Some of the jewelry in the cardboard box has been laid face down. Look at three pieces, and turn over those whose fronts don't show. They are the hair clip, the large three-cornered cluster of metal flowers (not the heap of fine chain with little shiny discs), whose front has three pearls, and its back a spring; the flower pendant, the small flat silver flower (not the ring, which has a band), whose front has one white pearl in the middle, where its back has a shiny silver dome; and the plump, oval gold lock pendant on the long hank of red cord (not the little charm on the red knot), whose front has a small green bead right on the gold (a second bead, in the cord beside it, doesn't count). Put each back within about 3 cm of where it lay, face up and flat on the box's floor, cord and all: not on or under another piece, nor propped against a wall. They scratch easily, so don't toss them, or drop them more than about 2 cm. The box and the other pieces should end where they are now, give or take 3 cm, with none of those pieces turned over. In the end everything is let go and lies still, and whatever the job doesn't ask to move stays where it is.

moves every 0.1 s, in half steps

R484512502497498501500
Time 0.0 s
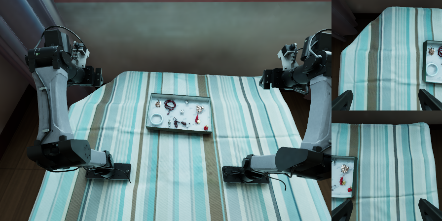C559 R599634357502586551600499497092 L418637365504588546600497498092

R469522506494498501500
R442546511488496499493
R422560515487498498493
R407574519484500499490
R404580524484504499494
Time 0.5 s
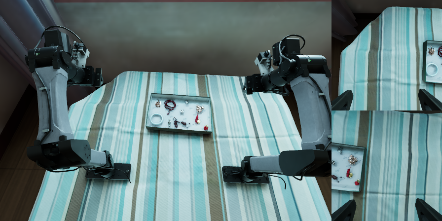C559 R583645358498591541600499507082 L418637365504588546600497498092

R399584531482506498491
R397590534482508498493
R397590534483508496490
R397590531483508496494
R395588530482508498491
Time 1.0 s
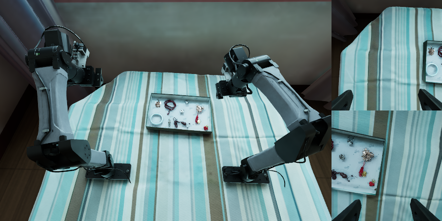C559 R560664362497596526599499513068 L418637365504588546600497498092

R393590529482506498493
R392588528482506498490
R387580532484504499494
R383574534486502503491
R379576532483502503493
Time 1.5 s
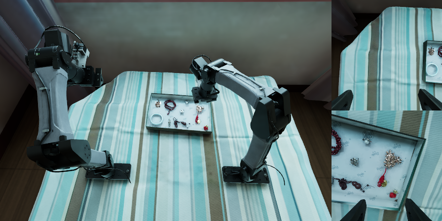C559 R537683368501599512599497516054 L418637365504588546600497498092

R391572522483502503492
R399566516482502502495
R426552505484502502495
R447542500486502503500
R473536489487502501500
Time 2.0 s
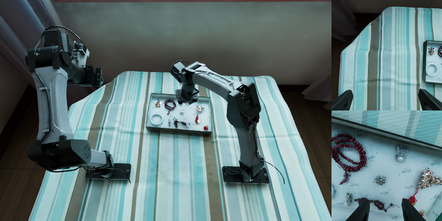C559 R521696372499600505598500518046 L418637365504588546600497498092

R485534490490502500500
R490530490493502500500
R492530490494502498500
R496530488492502497500
R498532484491502496500
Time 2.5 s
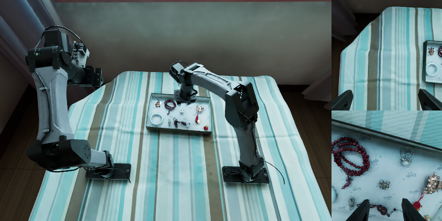C559 R519698373497600506598502518046 L418637365504588546600497498092

R501530481491502496500
R501528481491502496500
R502524479491502496500
R501520481491502496500
R501520481491502496500
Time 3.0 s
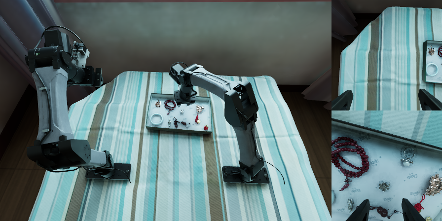C559 R519699373498600505599501517046 L418637365504588546600497498092

R501520484491502496500
R505514486492500497500
R505508489495500497500
R506500492
R505498496
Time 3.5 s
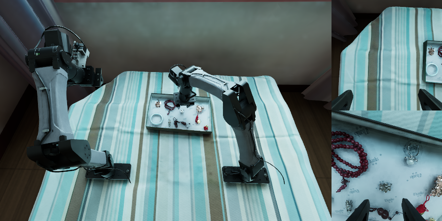C559 R519702372499600503599501517046 L418637365504588546600497498092

R505498496
R504498498
R504498498
hold
hold
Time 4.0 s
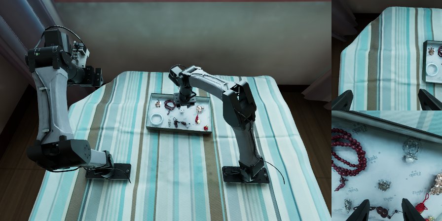C559 R519702371499600502599500517046 L418637365504589546600497498092

hold
R497510501500508500500
R493524500498516499500
R493534500500516500500
R493544500500514500500
R492540504502508501500
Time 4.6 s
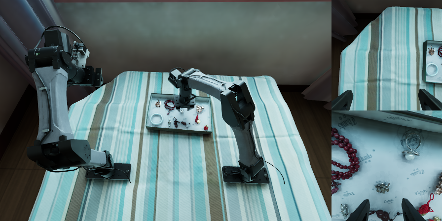C559 R520706369502600499599499510046 L418637365504589546600497498092

R488532511505506503500
R485524514505504506500
R485522514507502504500
R487520513505502503500
R489518512505502503500
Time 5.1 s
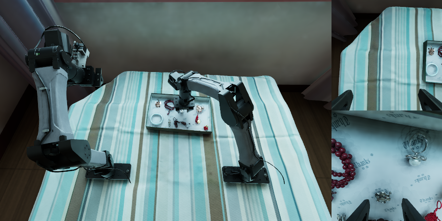C559 R519709369501600499600499509046 L418637365504589546600497498092

R490516510
R490514510
R489512512505500503500
R490510510
R490510510
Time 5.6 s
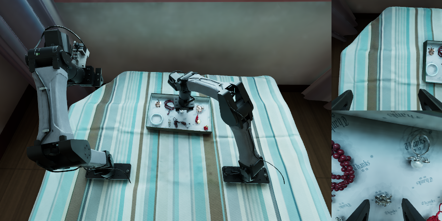C559 R519710370501600499600499509046 L418637365504589546600497498092

R492510509
R492508509
R493508507
R496504507
R497502505
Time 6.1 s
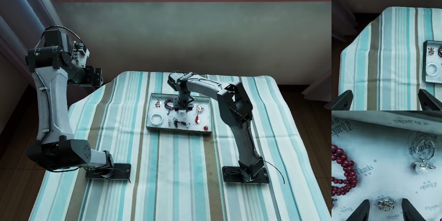C559 R518711370500600501600500509046 L418637365504589546600497498092

hold
hold
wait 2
R500498500500500500495
R502498501500500500495
R502498501500500500492
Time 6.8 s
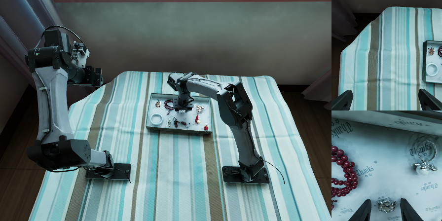C559 R518711371500600501600500509040 L418637365504589546600497498092

R500498500500500500492
R500498500500500500492
R500498500500500500492
R500498500500500500492
R500498500500500500492
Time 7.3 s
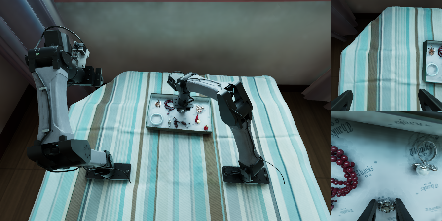C559 R518711371500600501600500509026 L418637365504589546600497498092

R500498500500500500492
R500498500500500500492
R500498500500500500492
R500498500500500500492
R500498500500500500495
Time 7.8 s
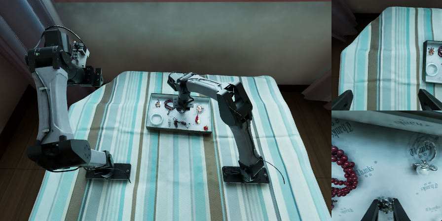C559 R518711371500600501600500509021 L418637365504589546600497498092

R500498500500500500506
R500476500
R500456500
R500422500499500504500 L513506502505506496500
R499396502500500507500 L527510504507514493500
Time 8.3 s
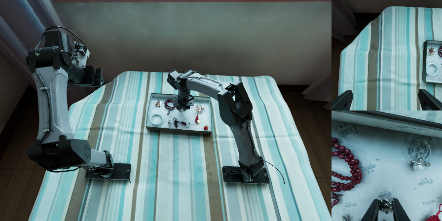C559 R518708371500600501600500509021 L418638366504589546600496498092

R496394495501500527500 L553518504517528485495
R496396492502500547500 L578514507529540479495
R491404489503500567500 L604514510541554472492
R486414500505498581500 L620510519549562468492
R472424510510496589500 L626510525554566464492
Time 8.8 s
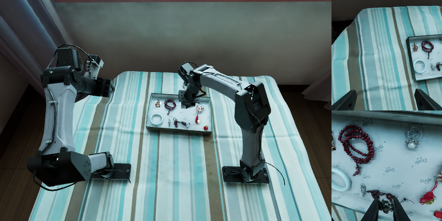C559 R519695368474597498597526504021 L432649365527582551596484475081

R459426511514494594500 L630506530555568462493
R452418513517492596500 L631502528557570462492
R448408516520492598500 L632496527560570461492
R450400520523492601500 L631492524561570460492
R454396517523492601500 L631488521563570458493
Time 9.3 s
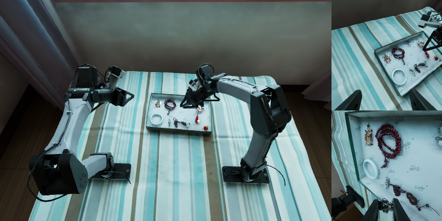C559 R516690367432573499573568501021 L456660369562560550574475438066

R457390517522494602500 L629484520564570456492
R460384516524496603500 L627488519563572458493
R464382514526496597500 L625490515561570457492
R469378513527494591500 L623488511561570457493
R477376516531492579500 L620484504560570454492
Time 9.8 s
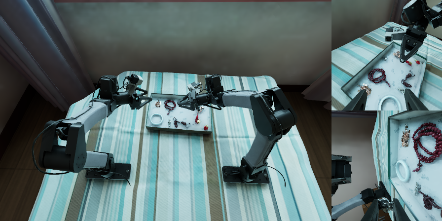C559 R511683367406533504533594498021 L480668373590532531538481410053

R484386513530492566500 L617482502560568454493
R493410507527492552500 L603478495558562457492
R499432502522494539500 L588474487555558462495
R504444498520494531500 L572462486549546468500
R505450496519496525500 L563454489542536473500
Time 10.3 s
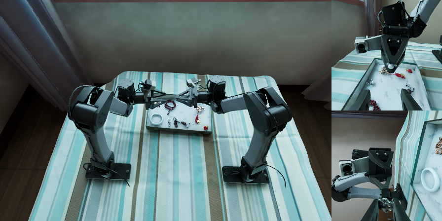C559 R509674369400509505509600503021 L499672374600508505506497400044

R506458495518496520500 L549454488532524481500
R508468496516496516500 L541464487522516489500
R508472496515496513500 L531474490512510493500
R509476494515496510500 L525484495507506497500
R509480494514496507500 L519492501
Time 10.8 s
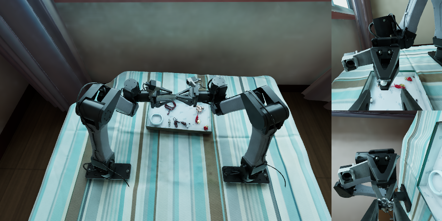C559 R509671369400502504503600505021 L506667371600501498498508400044

R508482496513498506500 L515494503
R507488497509498504500 L512496503
R502492497506500502500 L511496505
R501496498 L511496505
L510496507
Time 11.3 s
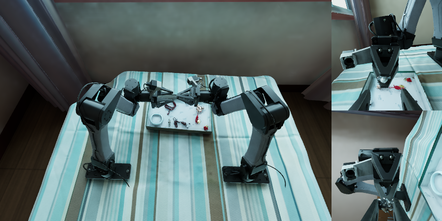C559 R510669368400500503500600509021 L507667371600501497497509400044

L508498506
L505500506
L504504505
L502504504
L502504501
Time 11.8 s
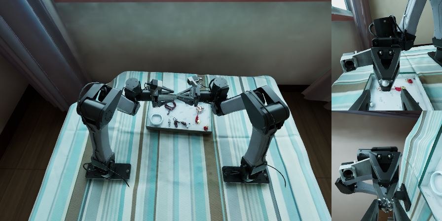C559 R510670368400500503500600509021 L508666371600501496496510401044

hold
hold
hold
hold
L510500500
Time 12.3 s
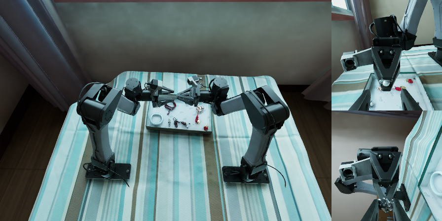C559 R510670368400500503500599510021 L508666371600501497497509400044

L520498499
L524496500
L523496501
L517498504
L513498506
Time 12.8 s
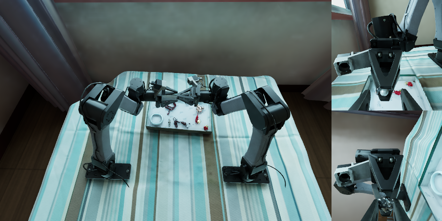C559 R510669368400500503501599510021 L512666371600501496496507400044

L508498506
L507496504
L505498503
L503498502
L502496501
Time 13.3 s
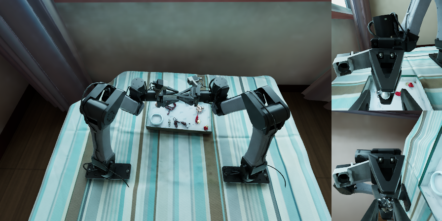C559 R510669368400500503501599510021 L513667371600502497497507400044

L502496501
L500496500
L500494500
L500496500
L500496500
L500496500
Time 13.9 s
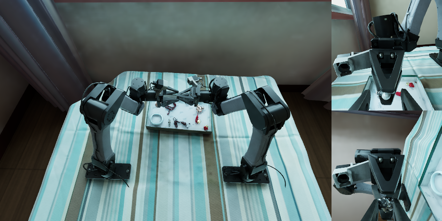C559 R510669368400500503501599510021 L513667371600502497497508400044

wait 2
L500498500501502498495
L500498500501502498495
L500498500501502498492
L498500499500500500492
L498500499500502500492
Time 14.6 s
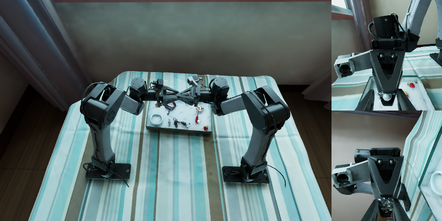C559 R510669368400500503501599510021 L513666372600501497497508400033

L499500497500502500492
L498500499500500500492
L498500499500500500492
L498500499500500500492
L498500499500500500492
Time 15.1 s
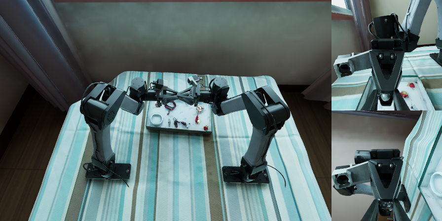C559 R510669369400500504501599510021 L513666371600501497497508400023

L498500499500500500495
L498500499500500500495
L498500499500500500506
hold
hold
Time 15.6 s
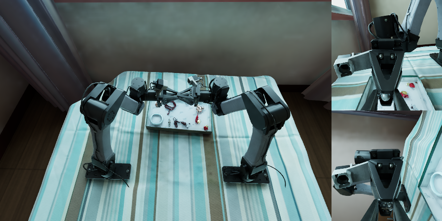C559 R510669369400500504501599510021 L513666371600501497497508400023

hold
R498500499500498500518
R500500500500498500518
R500500500500498500512
hold
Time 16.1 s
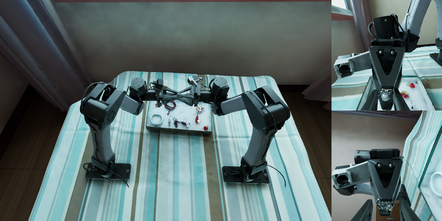C559 R510669368400500504501599510038 L513666371600501497497509400023

hold
hold
R522500500
R543500500
R570502497512502493500
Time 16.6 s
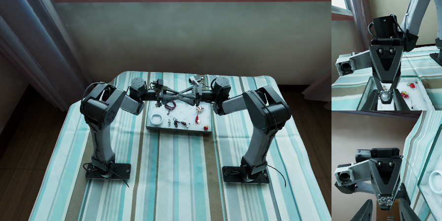C559 R513669369400500503501599510038 L513666371600501497497509400023

R583506489522502486500
R587508475538500473500 L501506498496496507500
R586520466550500462500 L504510501493494514500
R587534460553500454500 L506518502486486531500
R591542458556498449500 L509520504482480544500
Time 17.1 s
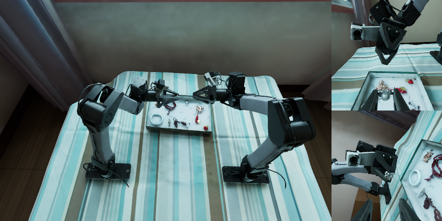C559 R528667367401512509515593534038 L513669371600506498498504400023

R600546457560500444500 L514530505478474557500
R604544454562500441500 L515544510474470567500
R600538452563500439500 L510560510468466575500
R595534453562498441500 L503568507465464580500
R591532458561498442500 L496566502467464581500
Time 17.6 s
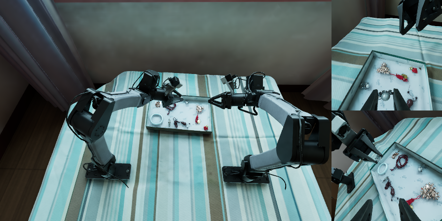C559 R549670362412538527546557568038 L519676374588545511517491402023

R592538456557498444500 L490558500467464581500
R586542459549498449500 L488558499467464581500
R578540464544498453500 L485566497464464582500
R562534470536496461500 L480580494460462584500
R548530472529496469500 L473580489459460586500
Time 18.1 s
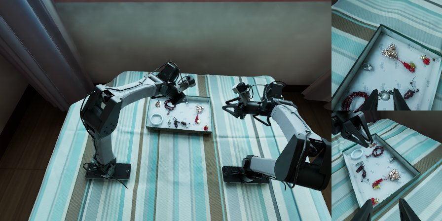C559 R565673356426550545559515580038 L523684376558580515539488409023

R533524476519496476500 L472570488460460584500
R523522480512496482500 L470562484462460585500
R517520482508498488500 L466558479464462582500
R513520485503500492500 L459558472463464579500
R510518485 L450572466469470566500
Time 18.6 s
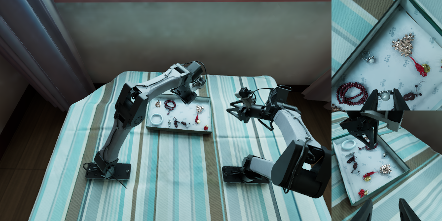C559 R570674355431552550558499581038 L526695379521598507560493420023

R507516490498500496500 L446582466476478554500
R505516489 L446580466481486538500
R503516488 L462566477488492525500
R503514488494502501500 L474552482493494517500
R501514488492502502500 L483548489495496514500
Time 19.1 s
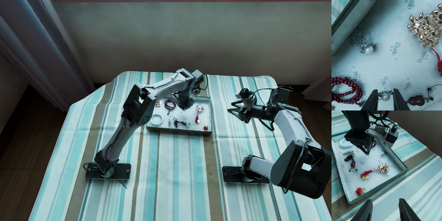C559 R571674355432552551558496581038 L520706376504600499566496425023

R499514487492502502500 L487542491497498512500
R499514487492502502500 L490538493498498511500
R499516487492502502500 L490534490496498509500
R500514490492502502500 L490532490496498509500
R500510493493500503500 L490528490496500509500
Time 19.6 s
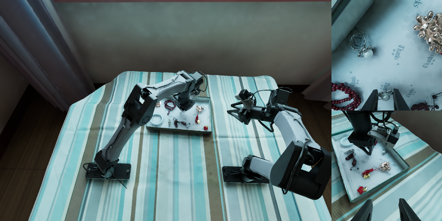C559 R571676354432553551558497581038 L520709376504600500567497426023

R501504498 L488526489496500509500
L488524489496500509500
L486524488496500509500
L488520489496500509500
L488518489496500509500
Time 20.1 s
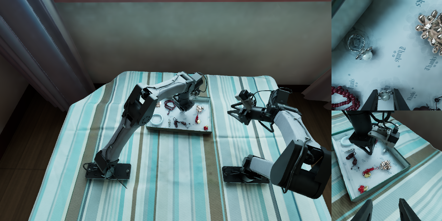C559 R571677353432553550559499581038 L520711376504600500567497426023

L490516490496500509500
R499496502 L491512489497500508500
R499496502 L492504490497500505500
R499494502 L493500493
R499494502 L493500493
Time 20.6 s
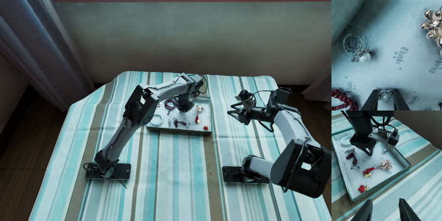C559 R571677353432553550558499581038 L520712376502600500567498426023

R499494502 L493500493
R499496502 L493500493
R499496502 L493500493
R499496502 L495500494
R499496502 L495500494
R499496502 L495500494
R499496502
L508500506
L510498507
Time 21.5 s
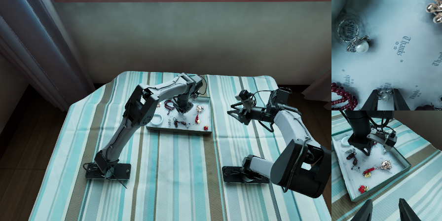C559 R571677353431553550558499581038 L518712374499600497567498426023

L509500508
L509498508504500498514
L509500508504500498514
L509498508504500498509
L510498507
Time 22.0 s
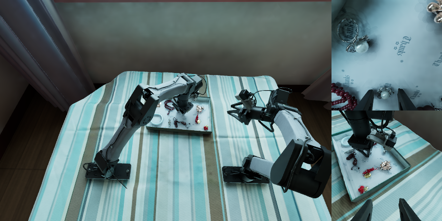C559 R571676353431553550558499581038 L518713374499600497567498426035

L510498507
L510498507
R494504505493508496500 L508476506
R486510510487514494500 L505454503
R475520522474526485506 L491424499503500495500
R472530534467538478506 L469406489502500497500
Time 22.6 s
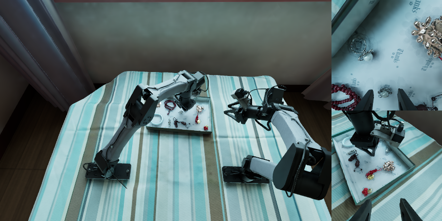C559 R566678353433558546560505580042 L521708376503600500567498426035

R471542546457552471508 L420408475510502485500
R479542559453564466505 L382398471522506471500
R486542570451572462507 L360396475535508456500
R489546573449578461505 L375400507548510441500
R489550565450580459508 L388416516552514434500
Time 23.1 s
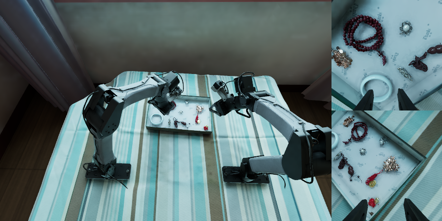C559 R553684362456582536579516560053 L493696366515598510567497426035

R490552554449580458505 L394428510552518434500
R491554545447576457507 L396430504553520437500
R490552539447574457505 L396424500556524436500
R495550528449568458507 L402424494555526441500
R499546516452562460500 L407426487555528443500
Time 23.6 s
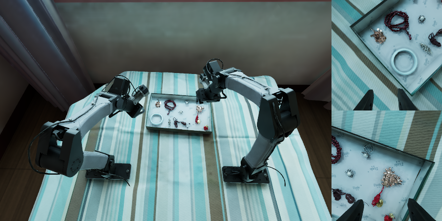C559 R542692375482597517596514522063 L464686365546582534567493426035

R509544501460550463500 L431436484549530453500
R514542493466540465500 L451444479544532460500
R523544484476528471500 L476452479539532468500
R526546484485518475500 L486460474532528474500
R528542483490512479500 L495468472526524479500
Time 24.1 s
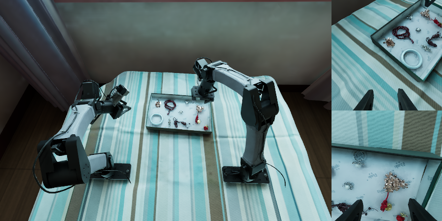C559 R540697377491600504600509503064 L451680366561565544562495421035

R527540489495508479500 L499474470520520482500
R527542489494504481500 L503480471515516486500
R527542489495502482500 L505486472511512488500
R525538488495502482500 L507488476508510488500
R524536490497502483500 L506490477505508489500
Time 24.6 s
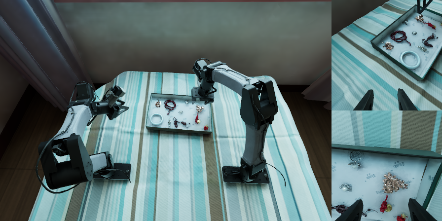C559 R540698376492600502600508501064 L449677364567559545557499418035

R524534492498502482500 L506492477505508489500
R524534492498502482500 L507492478504506491500
R524534492498502482500 L509494480504506491500
R521528495498502484500 L509494480501506491500
R513516499500502490500 L509496480501506491500
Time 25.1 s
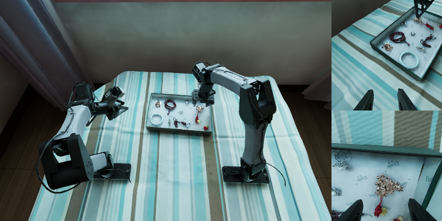C559 R543702375498600500600502500064 L449676363569557545556498417035

R508504503 L507494483502504494500
R503500502 L506494487
L504492493
L502494497
hold
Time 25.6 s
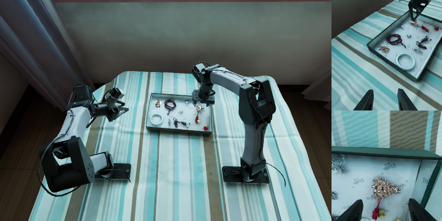C559 R544703375500600501600500499064 L450675362571555544554498416035

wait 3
R499512502500504500500
R502524504500508500500
R502532504500506500500
R501536503
R501530506
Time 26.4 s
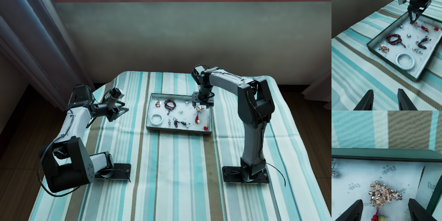C559 R544707375501600500600499497064 L450675362571555544554498416035

R500524507
R499518509
R500516507
R502516504
R501514503
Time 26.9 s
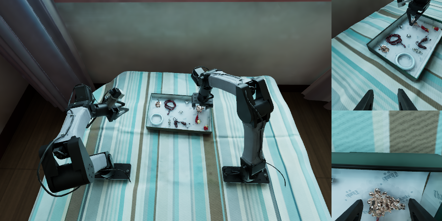C559 R544710375500600501600500497064 L450675362571555544554498416035

R502512504
R502510504
R503508502
R502508501
R503506502
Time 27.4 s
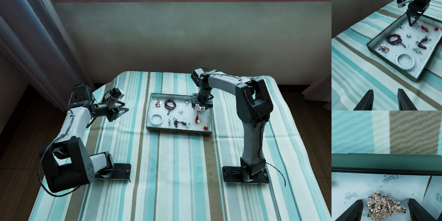C559 R543711376500600502600500497064 L450675362571555544554498416035

R503506502
R503506502
R502506501
hold
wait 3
R500500500500500500495
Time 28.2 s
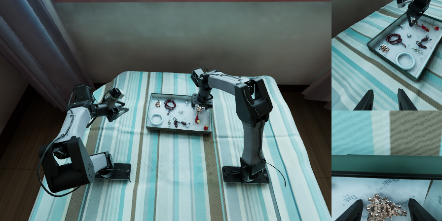C559 R543712376500600501600500497063 L450675362570555544554498416035

R500498500500500500495
R500498500500500500492
R500498500500500500492
R500500500500500500492
R500500500500500500492
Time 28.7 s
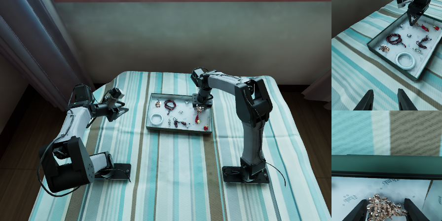C559 R543712376500600501600500497052 L450675362570555544554498416035

R500498500500500500492
R500498500500500500492
R500500500500500500492
R500498500500500500495
R500498500500500500495
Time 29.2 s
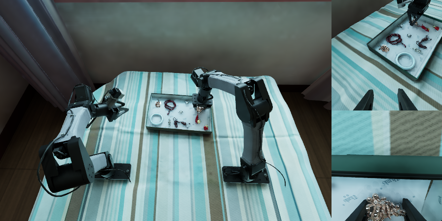C559 R543712376500600501600500497047 L450675362570555544554498416035

R500478500500500500506
R500456500
R498422499501498503500
R496390502504498505500
R481388499517486521500
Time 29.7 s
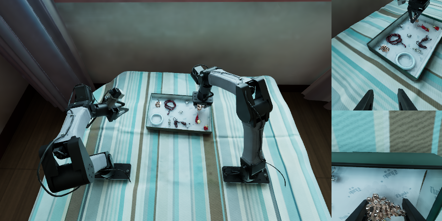C559 R543706376501600501600500497047 L450675362570555544554498416035

R468390493530474535500
R457404488538462547500
R443422495544456556500
R432434507549452563500 L509498501493498493500
R428434517553450565500 L518498502486496488500
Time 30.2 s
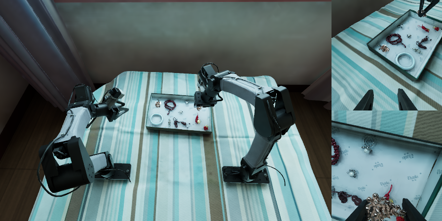C559 R539696370476596514596521516047 L450675362571555544555496417035

R424426523559448567500 L537494506470492477506
R420414525564448570500 L554492510458490469506
R418408524565448571500 L565488518448486460507
R419402523567446572500 L569480527444480455500
R420396521569446573500 L574472533442478451507
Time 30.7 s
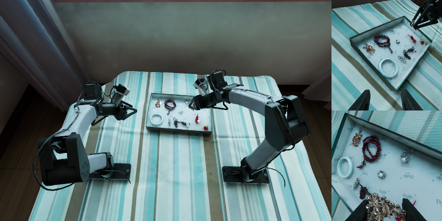C559 R529692369441577524577545545047 L460679361578554532557461428045

R421392516571446573500 L579464537441478448505
R423386513573446574500 L582462536441478445507
R426380510575444575500 L582460536441476445500
R428380507576444573500 L583462535440478442507
R434390501574444572500 L582466532437478443500
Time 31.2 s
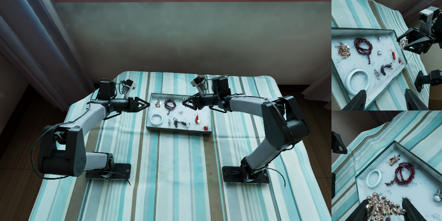C559 R518683369412542523544551574047 L475678364587542526549421462056

R444406493565450564500 L582466532437478443507
R452410489560454558500 L584460533442478443500
R463410487554462549500 L583456535443478442506
R470416484548466543500 L582454536444478443500
R481428482541472533500 L572452539451476447506
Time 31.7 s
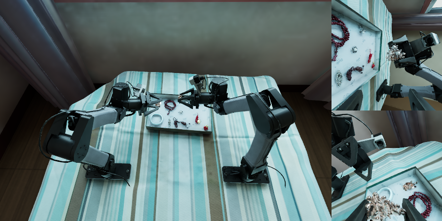C559 R512677370402513513517540590047 L491680364594525522523403509066

R486440481532476527500 L567448541456476451500
R488448482527480521500 L557450537468478459500
R490454483525484517500 L551456532478480465500
R491460484523486513500 L544462528491484474500
R493464486521488512500 L538468526501486481500
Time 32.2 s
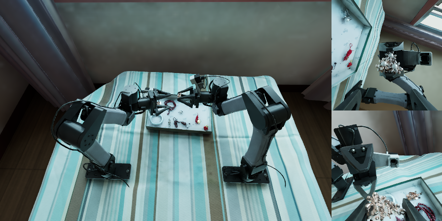C559 R511673370400504508509535593047 L502678365596514525504406535069

R493468486519488511500 L530472523508490488500
R493472486518488510500 L526472522511492491500
R493472486516488508500 L522470525514492493500
R493476488514490507500 L522470525514494493500
R495482494509494504500 L516470526517494492500
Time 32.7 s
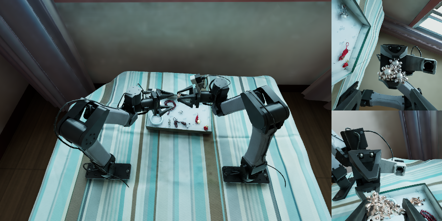C559 R510670368400500504504530595047 L505678365596513527502407538069

R497490498506498502500 L513472523517494492500
R498494503 L511474522516494494500
R499496504 L510472521516496494500
R499496504 L511472520516496494500
R499498504 L509474518514496493500
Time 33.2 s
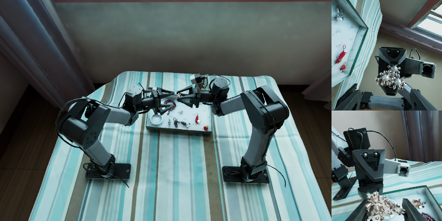C559 R510669367400499503502528596047 L506676367595511528501406535069

L507480512513498495500
L503486507509498497500
L501490503506500499500
L500494500
hold
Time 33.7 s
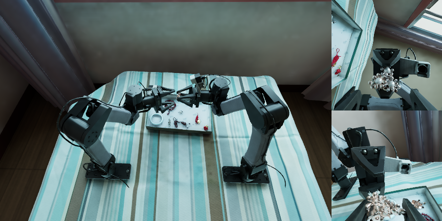C559 R510669368400499503502527596047 L507674368595508530499405531069

hold
hold
L511504502
L522506507
L529508507
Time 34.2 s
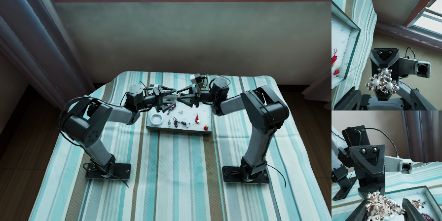C559 R510669368400499503502528596047 L509674369595508529499405530069

L527510506
L518510505
L514506505
L508508506
L508508506
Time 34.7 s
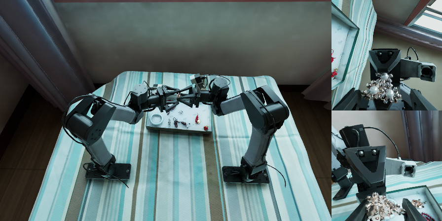C559 R510669368400499503502528596047 L513674369595508529499405530069

L505510503
L503510502
L501508503
L501508503
L501508503
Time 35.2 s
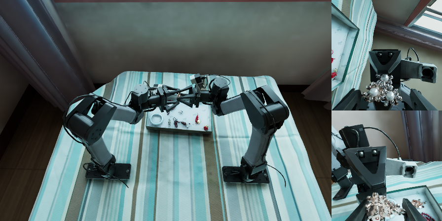C559 R510669368400499503502528596047 L513674369595508529499405530069

L501508503
L502506501
hold
hold
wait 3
L500500500498500499495
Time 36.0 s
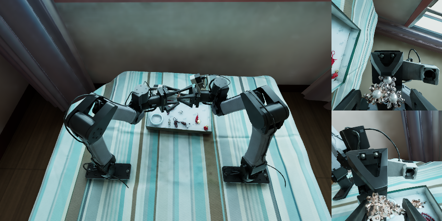C559 R510669368400499503503528596047 L513675369595509530499405530069

L500500500498500499495
L500500500498500499492
L500500500500500500492
L500500500500500500492
L500500500500500500492
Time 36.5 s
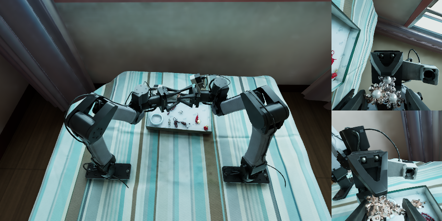C559 R510669368400499503503528596047 L513675369595509530499405531055

L500500500500500500492
L498498499500500500492
L498496499501500498492
L498498499501500498495
L498498499501500498495
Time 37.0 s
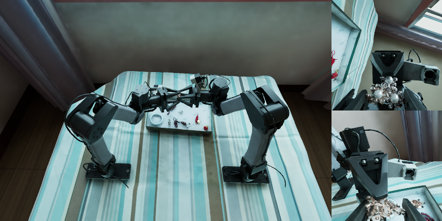C559 R510669368400499503503528596047 L513676369595509530499405531052

L498498499500500500506
hold
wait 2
R501498498500500500518
R501498498500500500518
R501498498500500500512
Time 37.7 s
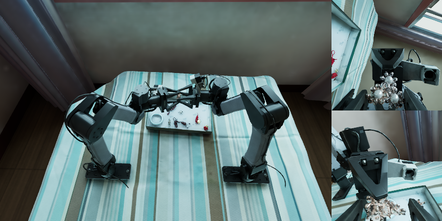C559 R510669368400499503503528596064 L513675369595509530499405531052

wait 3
R523498499
R544498499
R574504490500504493500
R599512483500510486500
R620520466501520470500 L504502501505504506500
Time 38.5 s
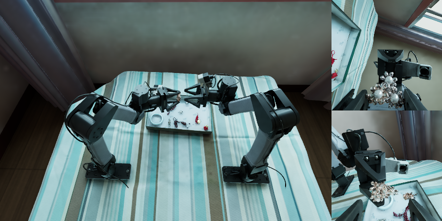C559 R521667368401503510510525596064 L513675369595509530499405531052

R632530455501526460500 L511506502511508512500
R641546446498532450500 L521516505519516525500
R646570442489536444500 L530520509527524535500
R642588437482538444500 L540532505533532547500
R638588432479536445500 L543548500537540556500
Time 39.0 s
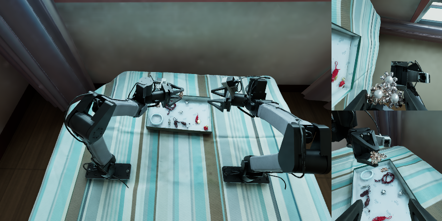C559 R550666363412528538541507591064 L517673374595518525515402514052

R615578433481528453500 L546568493537544564500
R595566439483522462500 L544586489533544569500
R566552448483514472500 L539604485529544571500
R549540456485510480500 L533610486529542575500
R534530465487506487500 L529606493531540575500
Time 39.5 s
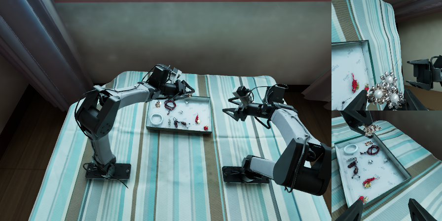C559 R567674356428548550556498583064 L528676378589545512546414480052

R525522474490506493500 L525602495533538576500
R516516480492504497500 L521600495533538576500
R512514482493502500500 L516602494533538576500
R508514484493502500500 L512600496535538577500
R506512485492502502500 L511600498534538579500
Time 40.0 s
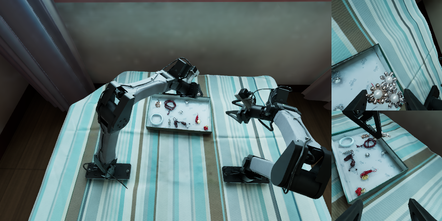C559 R570675355432552551558495581064 L538682381570571512565445447052

R502510487492502504500 L510596500534538579500
R501510488492502504500 L507596500534538579500
R501510488492502504500 L499598497530534576500
R500510490491500506500 L492600497530532573500
R500508490494500505500 L480614494519524561500
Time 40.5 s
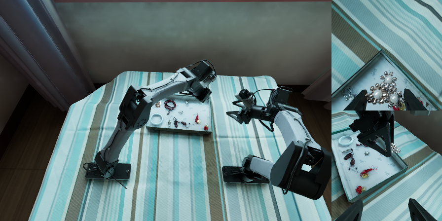C559 R571676354433553551559496581064 L547687383548586520564481426052

R497506493494500505500 L473624494509516547500
R496506495497500505500 L468622493501508534500
R495504497 L470616494496504527500
R497502498 L480602494496504519500
L486590495497502515500
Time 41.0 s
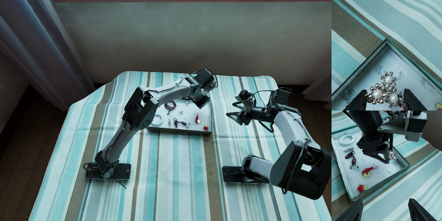C559 R571677353432554550559498581064 L545700383536591522562495421052

L489578495497502512500
L489572495497502512500
L490570493495502514500
L488570492495502514500
L485570490493502514500
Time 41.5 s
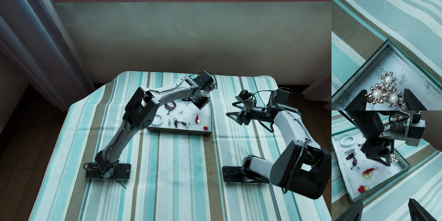C559 R571676353432553550559499581064 L545702384536590524562496421052

L486566488493502514500
L486562488493502514500
L486562488493502514500
L486562488493502514500
L486554488494502513500
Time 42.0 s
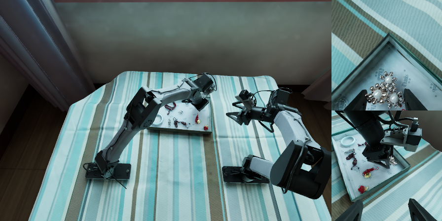C559 R571676353432553550559499581064 L545707383533592522562496421052

L490532490496502509500
L493510493
L496498495
L498498496
L495498497
L495498497
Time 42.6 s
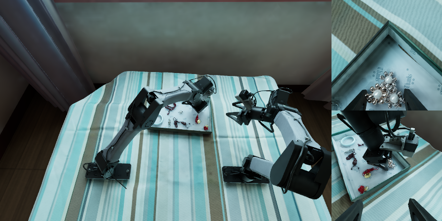C559 R571676353432553550559499581064 L544710382531593521561497421052

L497498498
L497498498
hold
hold
hold
L498498499500500500514
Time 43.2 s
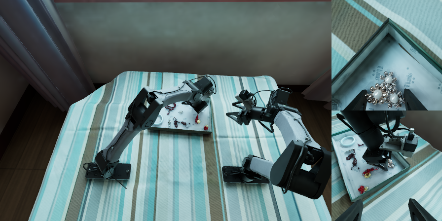C559 R571676353432553550559499581064 L544711382531593521561498421054

L498498499500500500514
L500498500500500500509
hold
L502496501
L502496501
R492506502492506497500 L502472501
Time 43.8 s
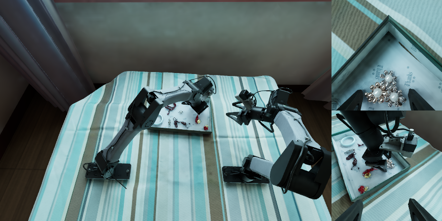C559 R571676353432553550559500581064 L543711382530593520561498421064

R483510503487512494500 L502450501
R469520503474526485496 L493418500502500497500
R461528505466536479500 L484388502506500492500
R459532511459550472493 L442386492511502483500
R465540520454562469500 L404392488516502477500
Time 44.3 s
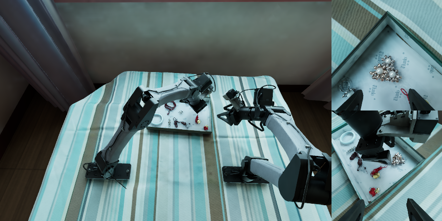C559 R560681351441568543566512574058 L536702377528594519560498420064

R469540525450572466494 L376414483519504472500
R475532534453578463500 L381422504526502462500
R477524540455580462494 L390430510529504457500
R478524533457578461495 L397430505530508455500
R476528525455578460493 L404424502531510454500
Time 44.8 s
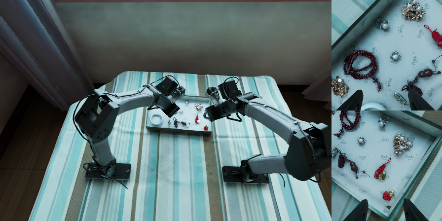C559 R547690354469591528589518541049 L503695370537589527562498421064

R473528515452574460500 L404422502531512454500
R474524509455568462495 L400424497532514456500
R482522502460562463500 L396428492531514458500
R492520494468550466500 L395432487530516460500
R498518489474540470500 L393434483531518461500
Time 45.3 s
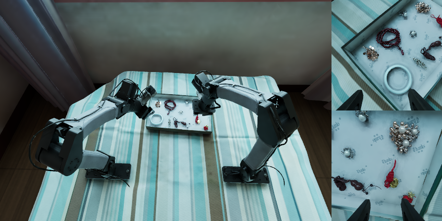C559 R538696358488599508599511506044 L477687367550578538563497423064

R508520488482526476500 L403438480529522464500
R513522492492516480500 L410444473527524468500
R515520496497508483500 L435456468522526471500
R513518499500502486500 L455466462517526475500
R513516499503498485500 L480472465513526477500
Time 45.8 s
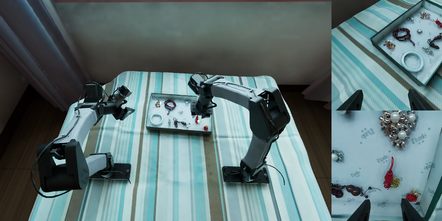C559 R537700356494600500600506493044 L453680366560564547563499422064

R512516501505498486500 L489472470511522481500
R512514501503498488500 L496472478511518483500
R512512501503498488500 L498472484510514485500
R513512499503496488500 L501472491509512487500
R512512501503496488500 L503472495507510486500
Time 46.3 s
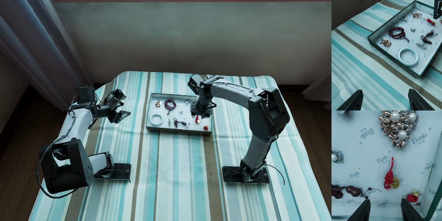C559 R537701356494600500600506493044 L450679361566561545557499418064

R513512499503496488500 L503472499507508486500
R512510501503498488500 L503472502506506487500
R509506501504498491500 L504470505506506487500
R506502502502498494500 L507470504506506487500
L505470506506504487500
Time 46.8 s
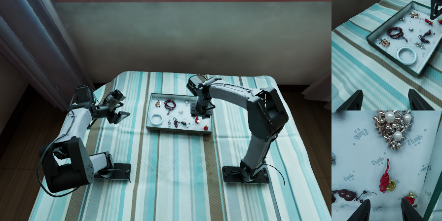C559 R538702356500600501600500494044 L450679361567560544556498417064

L505472506506504487500
L505472506505504489500
L504476505504504491500
L506484502503502492500
L504492498
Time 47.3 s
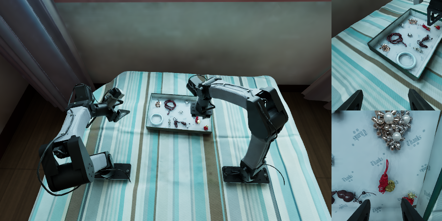C559 R539703356500600501600500494044 L450676362570556544554499416064

L504498498
hold
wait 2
R500506500499508502500
R502512501499518502500
R502522501500522500500
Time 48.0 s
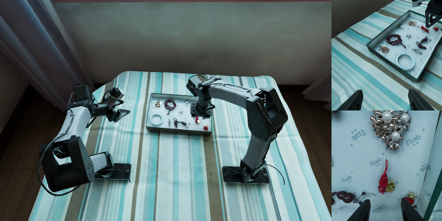C559 R539703356501600501600500492044 L450675362571555544554498416064

R502530501502524501500
R502536501502518501500
R502536504502514501500
R499528509503508502500 L499504497
R497524508505506503500 L498504499
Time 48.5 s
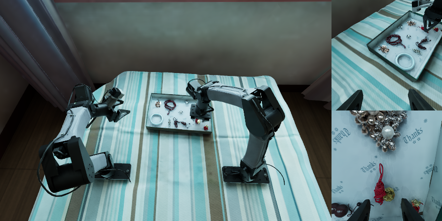C559 R539709355501600499599498485044 L450675362571555544554498416064

R497518508505506503500
R498516506503506502500
R500514507503504502500
R501514506
R502512504
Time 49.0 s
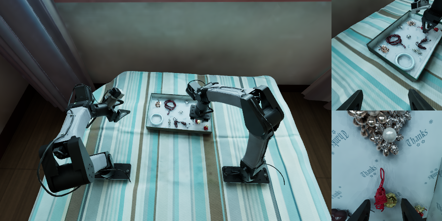C559 R539710356501600500599499484044 L450675362571555544554497416064

R501512503
R501510503
R501508503
R502508504
R502506504
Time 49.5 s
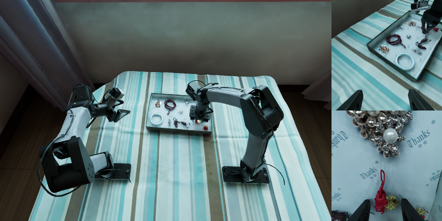C559 R539711356501600501599500484044 L450675362571555544554497416064

R501506503
hold
hold
hold
R500502500500502500495
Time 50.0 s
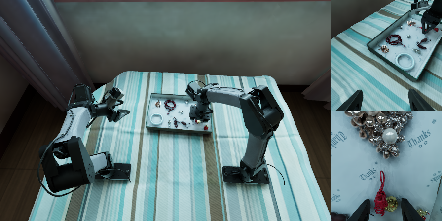C559 R539712356501600501599500483043 L450675362571555544554498416064

R500502500499502502495
R498502499499500502492
R498502499499500502492
R498502499499500502492
R497502498499500502492
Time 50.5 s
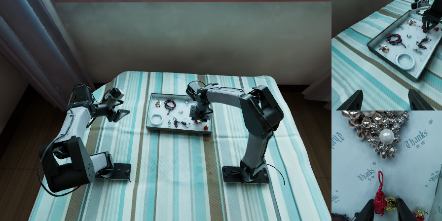C559 R539712356501600501599499483031 L450675362571555544554498416064

R498502499499500502492
R498502499499500502492
R498502499499500502495
R498502499499500502495
R498478499499500502506
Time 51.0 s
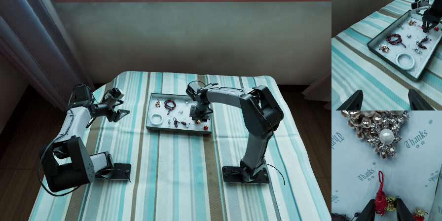C559 R539712356501600501599499483030 L450675362571555544554498416064

R498456499
R494420501501496506500
R493386503503492507500
R486382510513474521500
R483392510520458531500
R483414508526444537500
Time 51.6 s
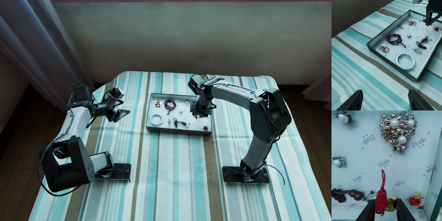C559 R536700357491599505599510493030 L450675362571555544554498416064

R481436506529434539500
R472446513535430541500
R464444521545426545500
R456436528555426544500
R455432530559426545500
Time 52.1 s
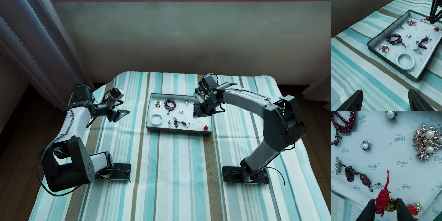C559 R534697356466594510590529531030 L450675362571555544554498416064

R453428533566428542500
R453426533568428542500
R453424533572430539500
R452422535578430538500
R455420535582434536500
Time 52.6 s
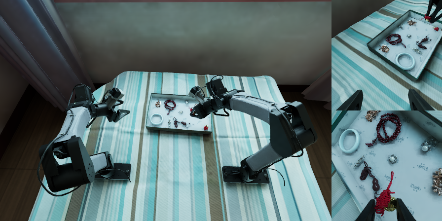C559 R529694358443580518564530570030 L450675362571555544554498416064

R456416533585434536500
R456412533588438534500
R456410533591438533500
R457410531595440531500
R460408531598442530500
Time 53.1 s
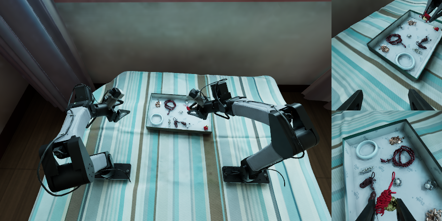C559 R524690360424561523533505594030 L450675362571555544554498416064

R461410529599446529500
R462414527599448526500
R463420526597450525500
R465428522598452523500
R468432519597454520500
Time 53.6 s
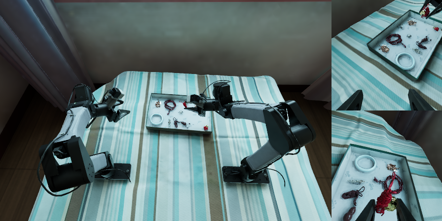C559 R519684363411540524508463592030 L450675362571555544554498416064

R470430516600456520500
R472428517602458521500 L521496505503508495500
R474430514603462519500 L539492510506514487500
R475432512601464518500 L579484520511528476495
R476432510604466518500 L610472527519538465495
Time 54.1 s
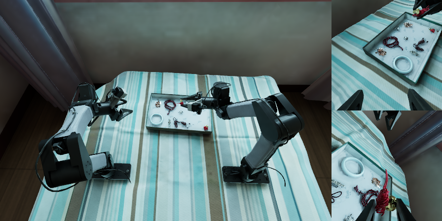C559 R515681365404521518495423564030 L456676363576552539548496412062

R476432510604466518500 L637464533523548453492
R477430513604468518500 L648458535526550448492
R477426516600472517500 L653450539528554444492
R479424517594476518500 L651440537530554441492
R484432513579480515500 L637432533533550445492
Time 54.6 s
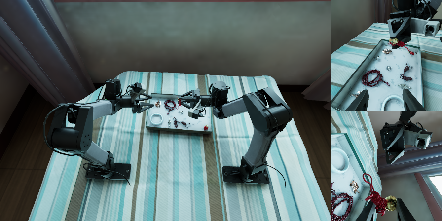C559 R511678366401508508494402521030 L484675370595526516519493402047

R486442510567484512500 L626424528534548446492
R489448509554488510500 L611424518533542455494
R490452510545490509500 L597426510533534462500
R492458512536492508500 L573436496528524473500
R493460510530494506500 L547444488521514483500
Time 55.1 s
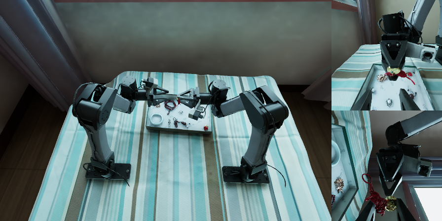C559 R510675366400504503496400500030 L502669375600505500500501400040

R493462510527496506500 L532458488515508488500
R495464511523498506500 L528474490510506492500
R494466513520498506500 L523484491506504495500
R494466513518498505500 L521490495505502496500
R494468513517498504500 L516492498
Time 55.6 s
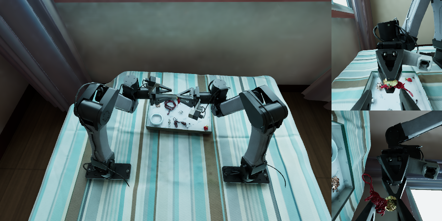C559 R510674367400502502498400494030 L505665373600502496496505400040

R496470509514498505500 L513492499
R498482503508500503500 L511494498
R500488500 L511496498
R500492500 L511496498
R500492500 L508496498
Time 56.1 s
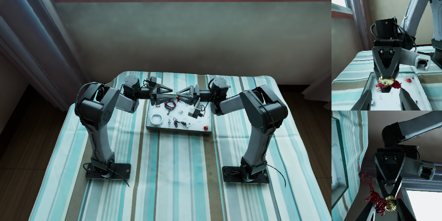C559 R509672368400501502499400490030 L506665373600502495495506400040

R500494500 L504494501
R500494500 L502494504
R500494500 L502496504
R500494500
R500494500
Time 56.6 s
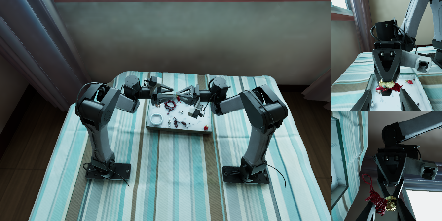C559 R509672368400501502499400490030 L507664373600501496496507400040

R500494500
R500494500
R500494500
R500496500
hold
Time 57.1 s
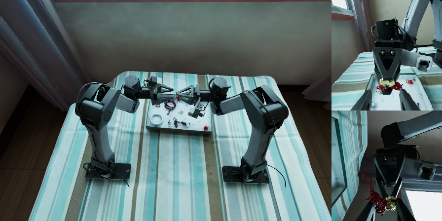C559 R509671368400500502499401489030 L507664373600501496496507400040

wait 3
L511500498
L523500494
L528500495
L526502498
L517504504
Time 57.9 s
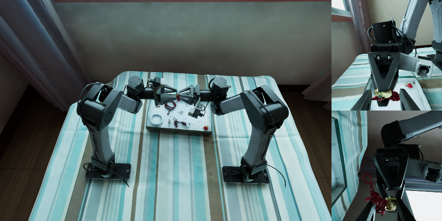C559 R509671368400500502499401490030 L511663371600500495495508400040

L513506506
L511510505
L509510504
L507510504
L502508504
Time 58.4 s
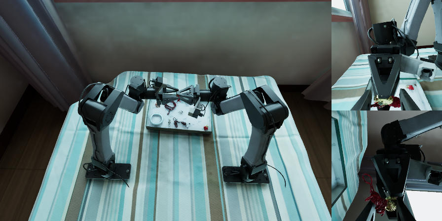C559 R509671368400500502499401490030 L513663371600500496496508400040

L501508506
L501510503
L501510503
L501508503
L499506502
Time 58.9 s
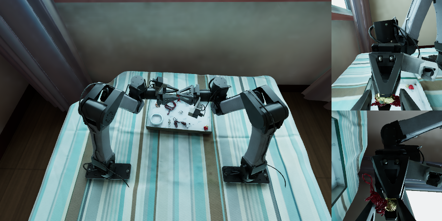C559 R509671368400500502499401490030 L513664372600501496496507400040

hold
hold
hold
hold
L500500500500500500495
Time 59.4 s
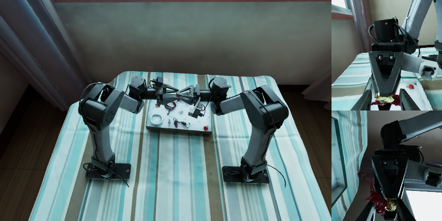C559 R509671368400500502499401490030 L513664372600501496496507400039

L500500500500500500495
L500500500500500500492
L500498500500500500492
L500500500500500500492
L500500500500500500492
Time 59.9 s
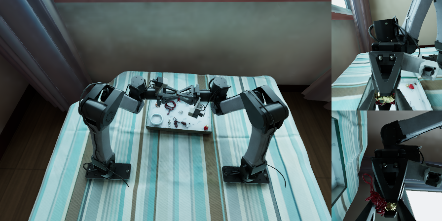C559 R509671368400500502499401490030 L513664372600501496496507400026

L500498500500500500492
L500500500500500500492
L498500499498500499492
L498500499498500499495
L498500499498500499495
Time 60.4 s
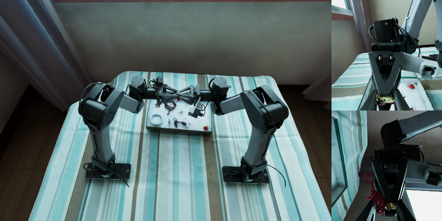C559 R509671368400500502499400490030 L513664372600501496496508400024

L500500500498500499506
hold
hold
hold
hold
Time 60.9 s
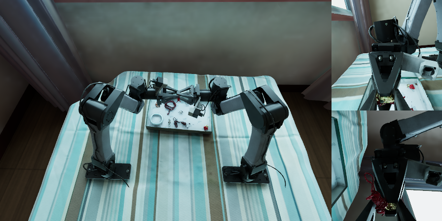C559 R509671368400500502499400490029 L513664372600501496496508400024

hold
R500500500503500499518
R500500500503500499518
R500500500501500498512
hold
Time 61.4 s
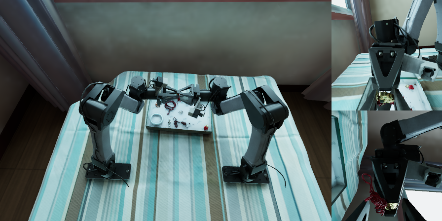C559 R509671368400500502499401489046 L513664372600501496496506400024

hold
hold
R523504501
R546504500
R568504493484506502500
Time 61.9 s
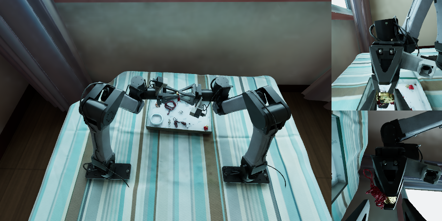C559 R513671368400501504498401489047 L513664372600501496496506400024

R579506486471510504500
R575506478452518506500 L507506497499496509500
R572500476441524508500 L513512495496492517500
R568494478434530508500 L529520493489484534500
R571496485430534510500 L539520488486480546500
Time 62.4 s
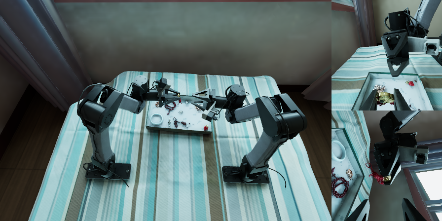C559 R528671363402502518501402518047 L516668372599510500500502400024

R571504492424538509500 L547526488482474558500
R572518493417540509500 L549540492478468567500
R573524492412540508500 L544556492473464576500
R574532490410540509500 L538562490470462579500
R576540488407542509500 L531560490471462582500
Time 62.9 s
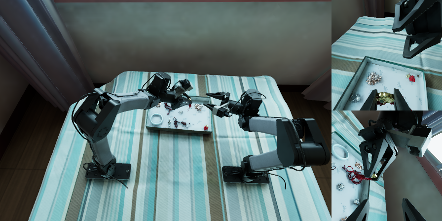C559 R543668361409509541515416553047 L531675370587548512517493402024

R574546483403540511500 L526558491471460582500
R573550477400540512500 L521572490468458582500
R573552475400540512500 L516586484463456586500
R570546475402540513500 L511586481463456586500
R570532475407538512500 L507574478464456585500
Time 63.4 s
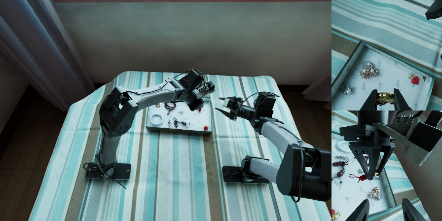C559 R558673358422530555537452579047 L544685370554582516539493408024

R563528475414534512500 L495574475468460580500
R555526472422532512500 L482578473468464575500
R541522472434524511500 L461588471471472565500
R531518475446520512500 L450594473472480556500
R522512481459514511500 L446578473475486544500
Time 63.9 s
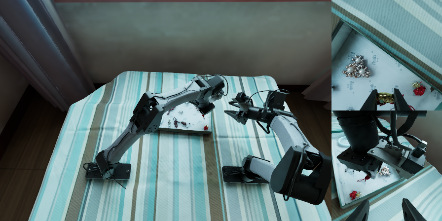C559 R568675354431547554553484583047 L547701369521597509553497416024

R516510487467510509500 L457558478481490531500
R512506493474508509500 L466536482488492521500
R510500500481506506500 L476524486493494514500
R508498503486506507500 L482520490494496508500
R507496504488504507500 L485524490494496508500
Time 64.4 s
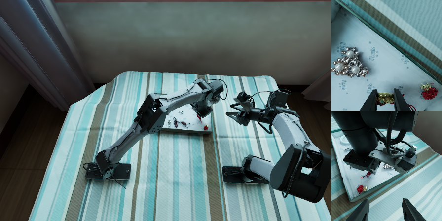C559 R570677352432553551557494582047 L544707367513599506555497417024

R507494504490504508500 L485526490494496508500
R507494507491504506500 L487524491496496507500
R506492509494504505500 L487522491496496507500
R504492508494502505500 L488520492496496507500
R504492508496502507500 L492512494497496505500
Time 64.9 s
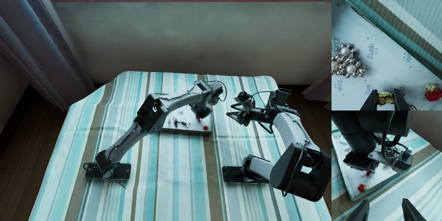C559 R570677353433554550558496582047 L543709367511599504555497417024

R503494507496502507500 L493510496498496503500
R501496503497500505500 L493510496498496503500
R497496501 L492510494497496505500
R497494501 L492510494497496505500
R496496499 L492508494
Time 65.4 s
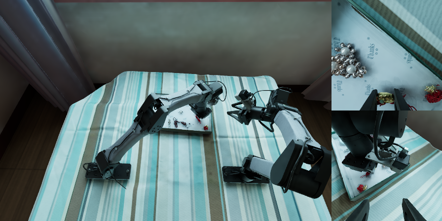C559 R571677353432554550559498581047 L543710367511599505557497418024

R497496501 L495506494
R497496501 L496504495
L496504495
L496504495
L498502496
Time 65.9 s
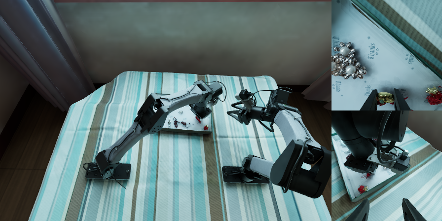C559 R571676353432553550558499581047 L543710367511599504557497418024

L498500496
L498500496
L498500496
L498500496
hold
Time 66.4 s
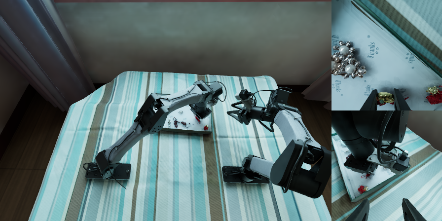C559 R571676353432553550558499581047 L543710367510599504557498418024

hold
hold
hold
hold
L503500499501500498514
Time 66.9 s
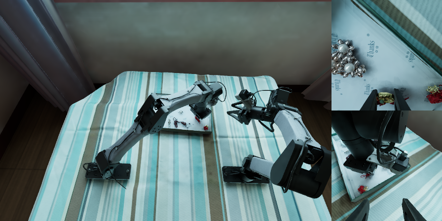C559 R571676353432553550558499581047 L542711366509599504557498418024

L502500501501500498512
L502500501501500498507
hold
hold
hold
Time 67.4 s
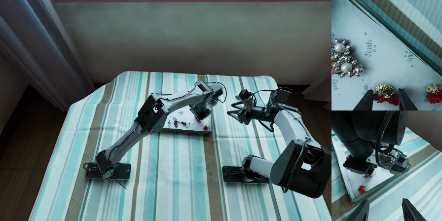C559 R571676353432553550558499581047 L542711366509600503557498418036

L502474504504500493500
L504450505508500488500
L502414504512500482500
L502384504516500477500
L494358498519500472500
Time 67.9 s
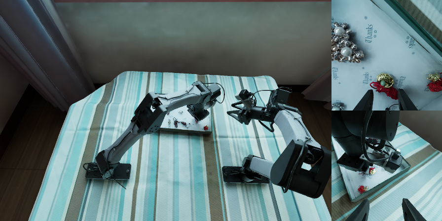C559 R571676353432553550558499581047 L539708363509600503557498418036

L489346495522500467500
L484364492520500470500
L489384495518500474500
L500414500516500477500
L500432500512500482500
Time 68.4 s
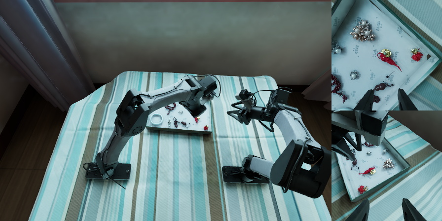C559 R571676353432553550558499581047 L534691361518598510557497418036

L502442501511500483500
L505440503511500483500
L507438504511500483500
L510438507511500483500
L510444507510500485500
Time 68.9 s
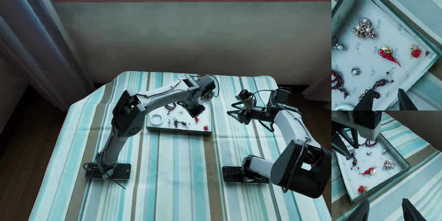C559 R571676353432553550558499581047 L532689360520598510557497418036

L510448507510500485500
L510450507510500485500
L510450507510500485500
L512450508510500485500
L512454508509500487500
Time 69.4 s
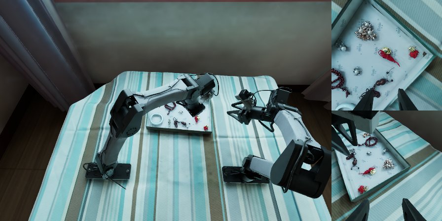C559 R571676353432553550558499581047 L533685360523596513557497418036

L508470506506500492500
L505490503
L503502502
L503502502
L503502502
L503502502
L503502502
L503502502
hold
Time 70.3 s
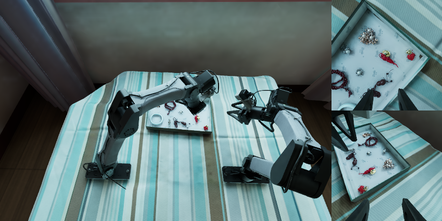C559 R571676353432553550558499581047 L533681360526595515557497418036

L502506501
L500508500
L498508499
L498508499
L500508500
L500508500
L498508499
L498508499
L498506499
L498506499
L498504499
hold
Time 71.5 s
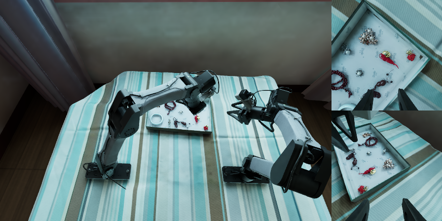C559 R571676353432553550558499581047 L534682361526595515557497418036

hold
hold
hold
hold
hold
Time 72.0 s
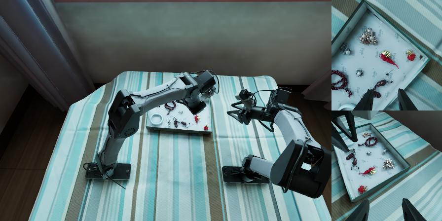C559 R571676353432553550558499581047 L534682361526595515557497418036

done
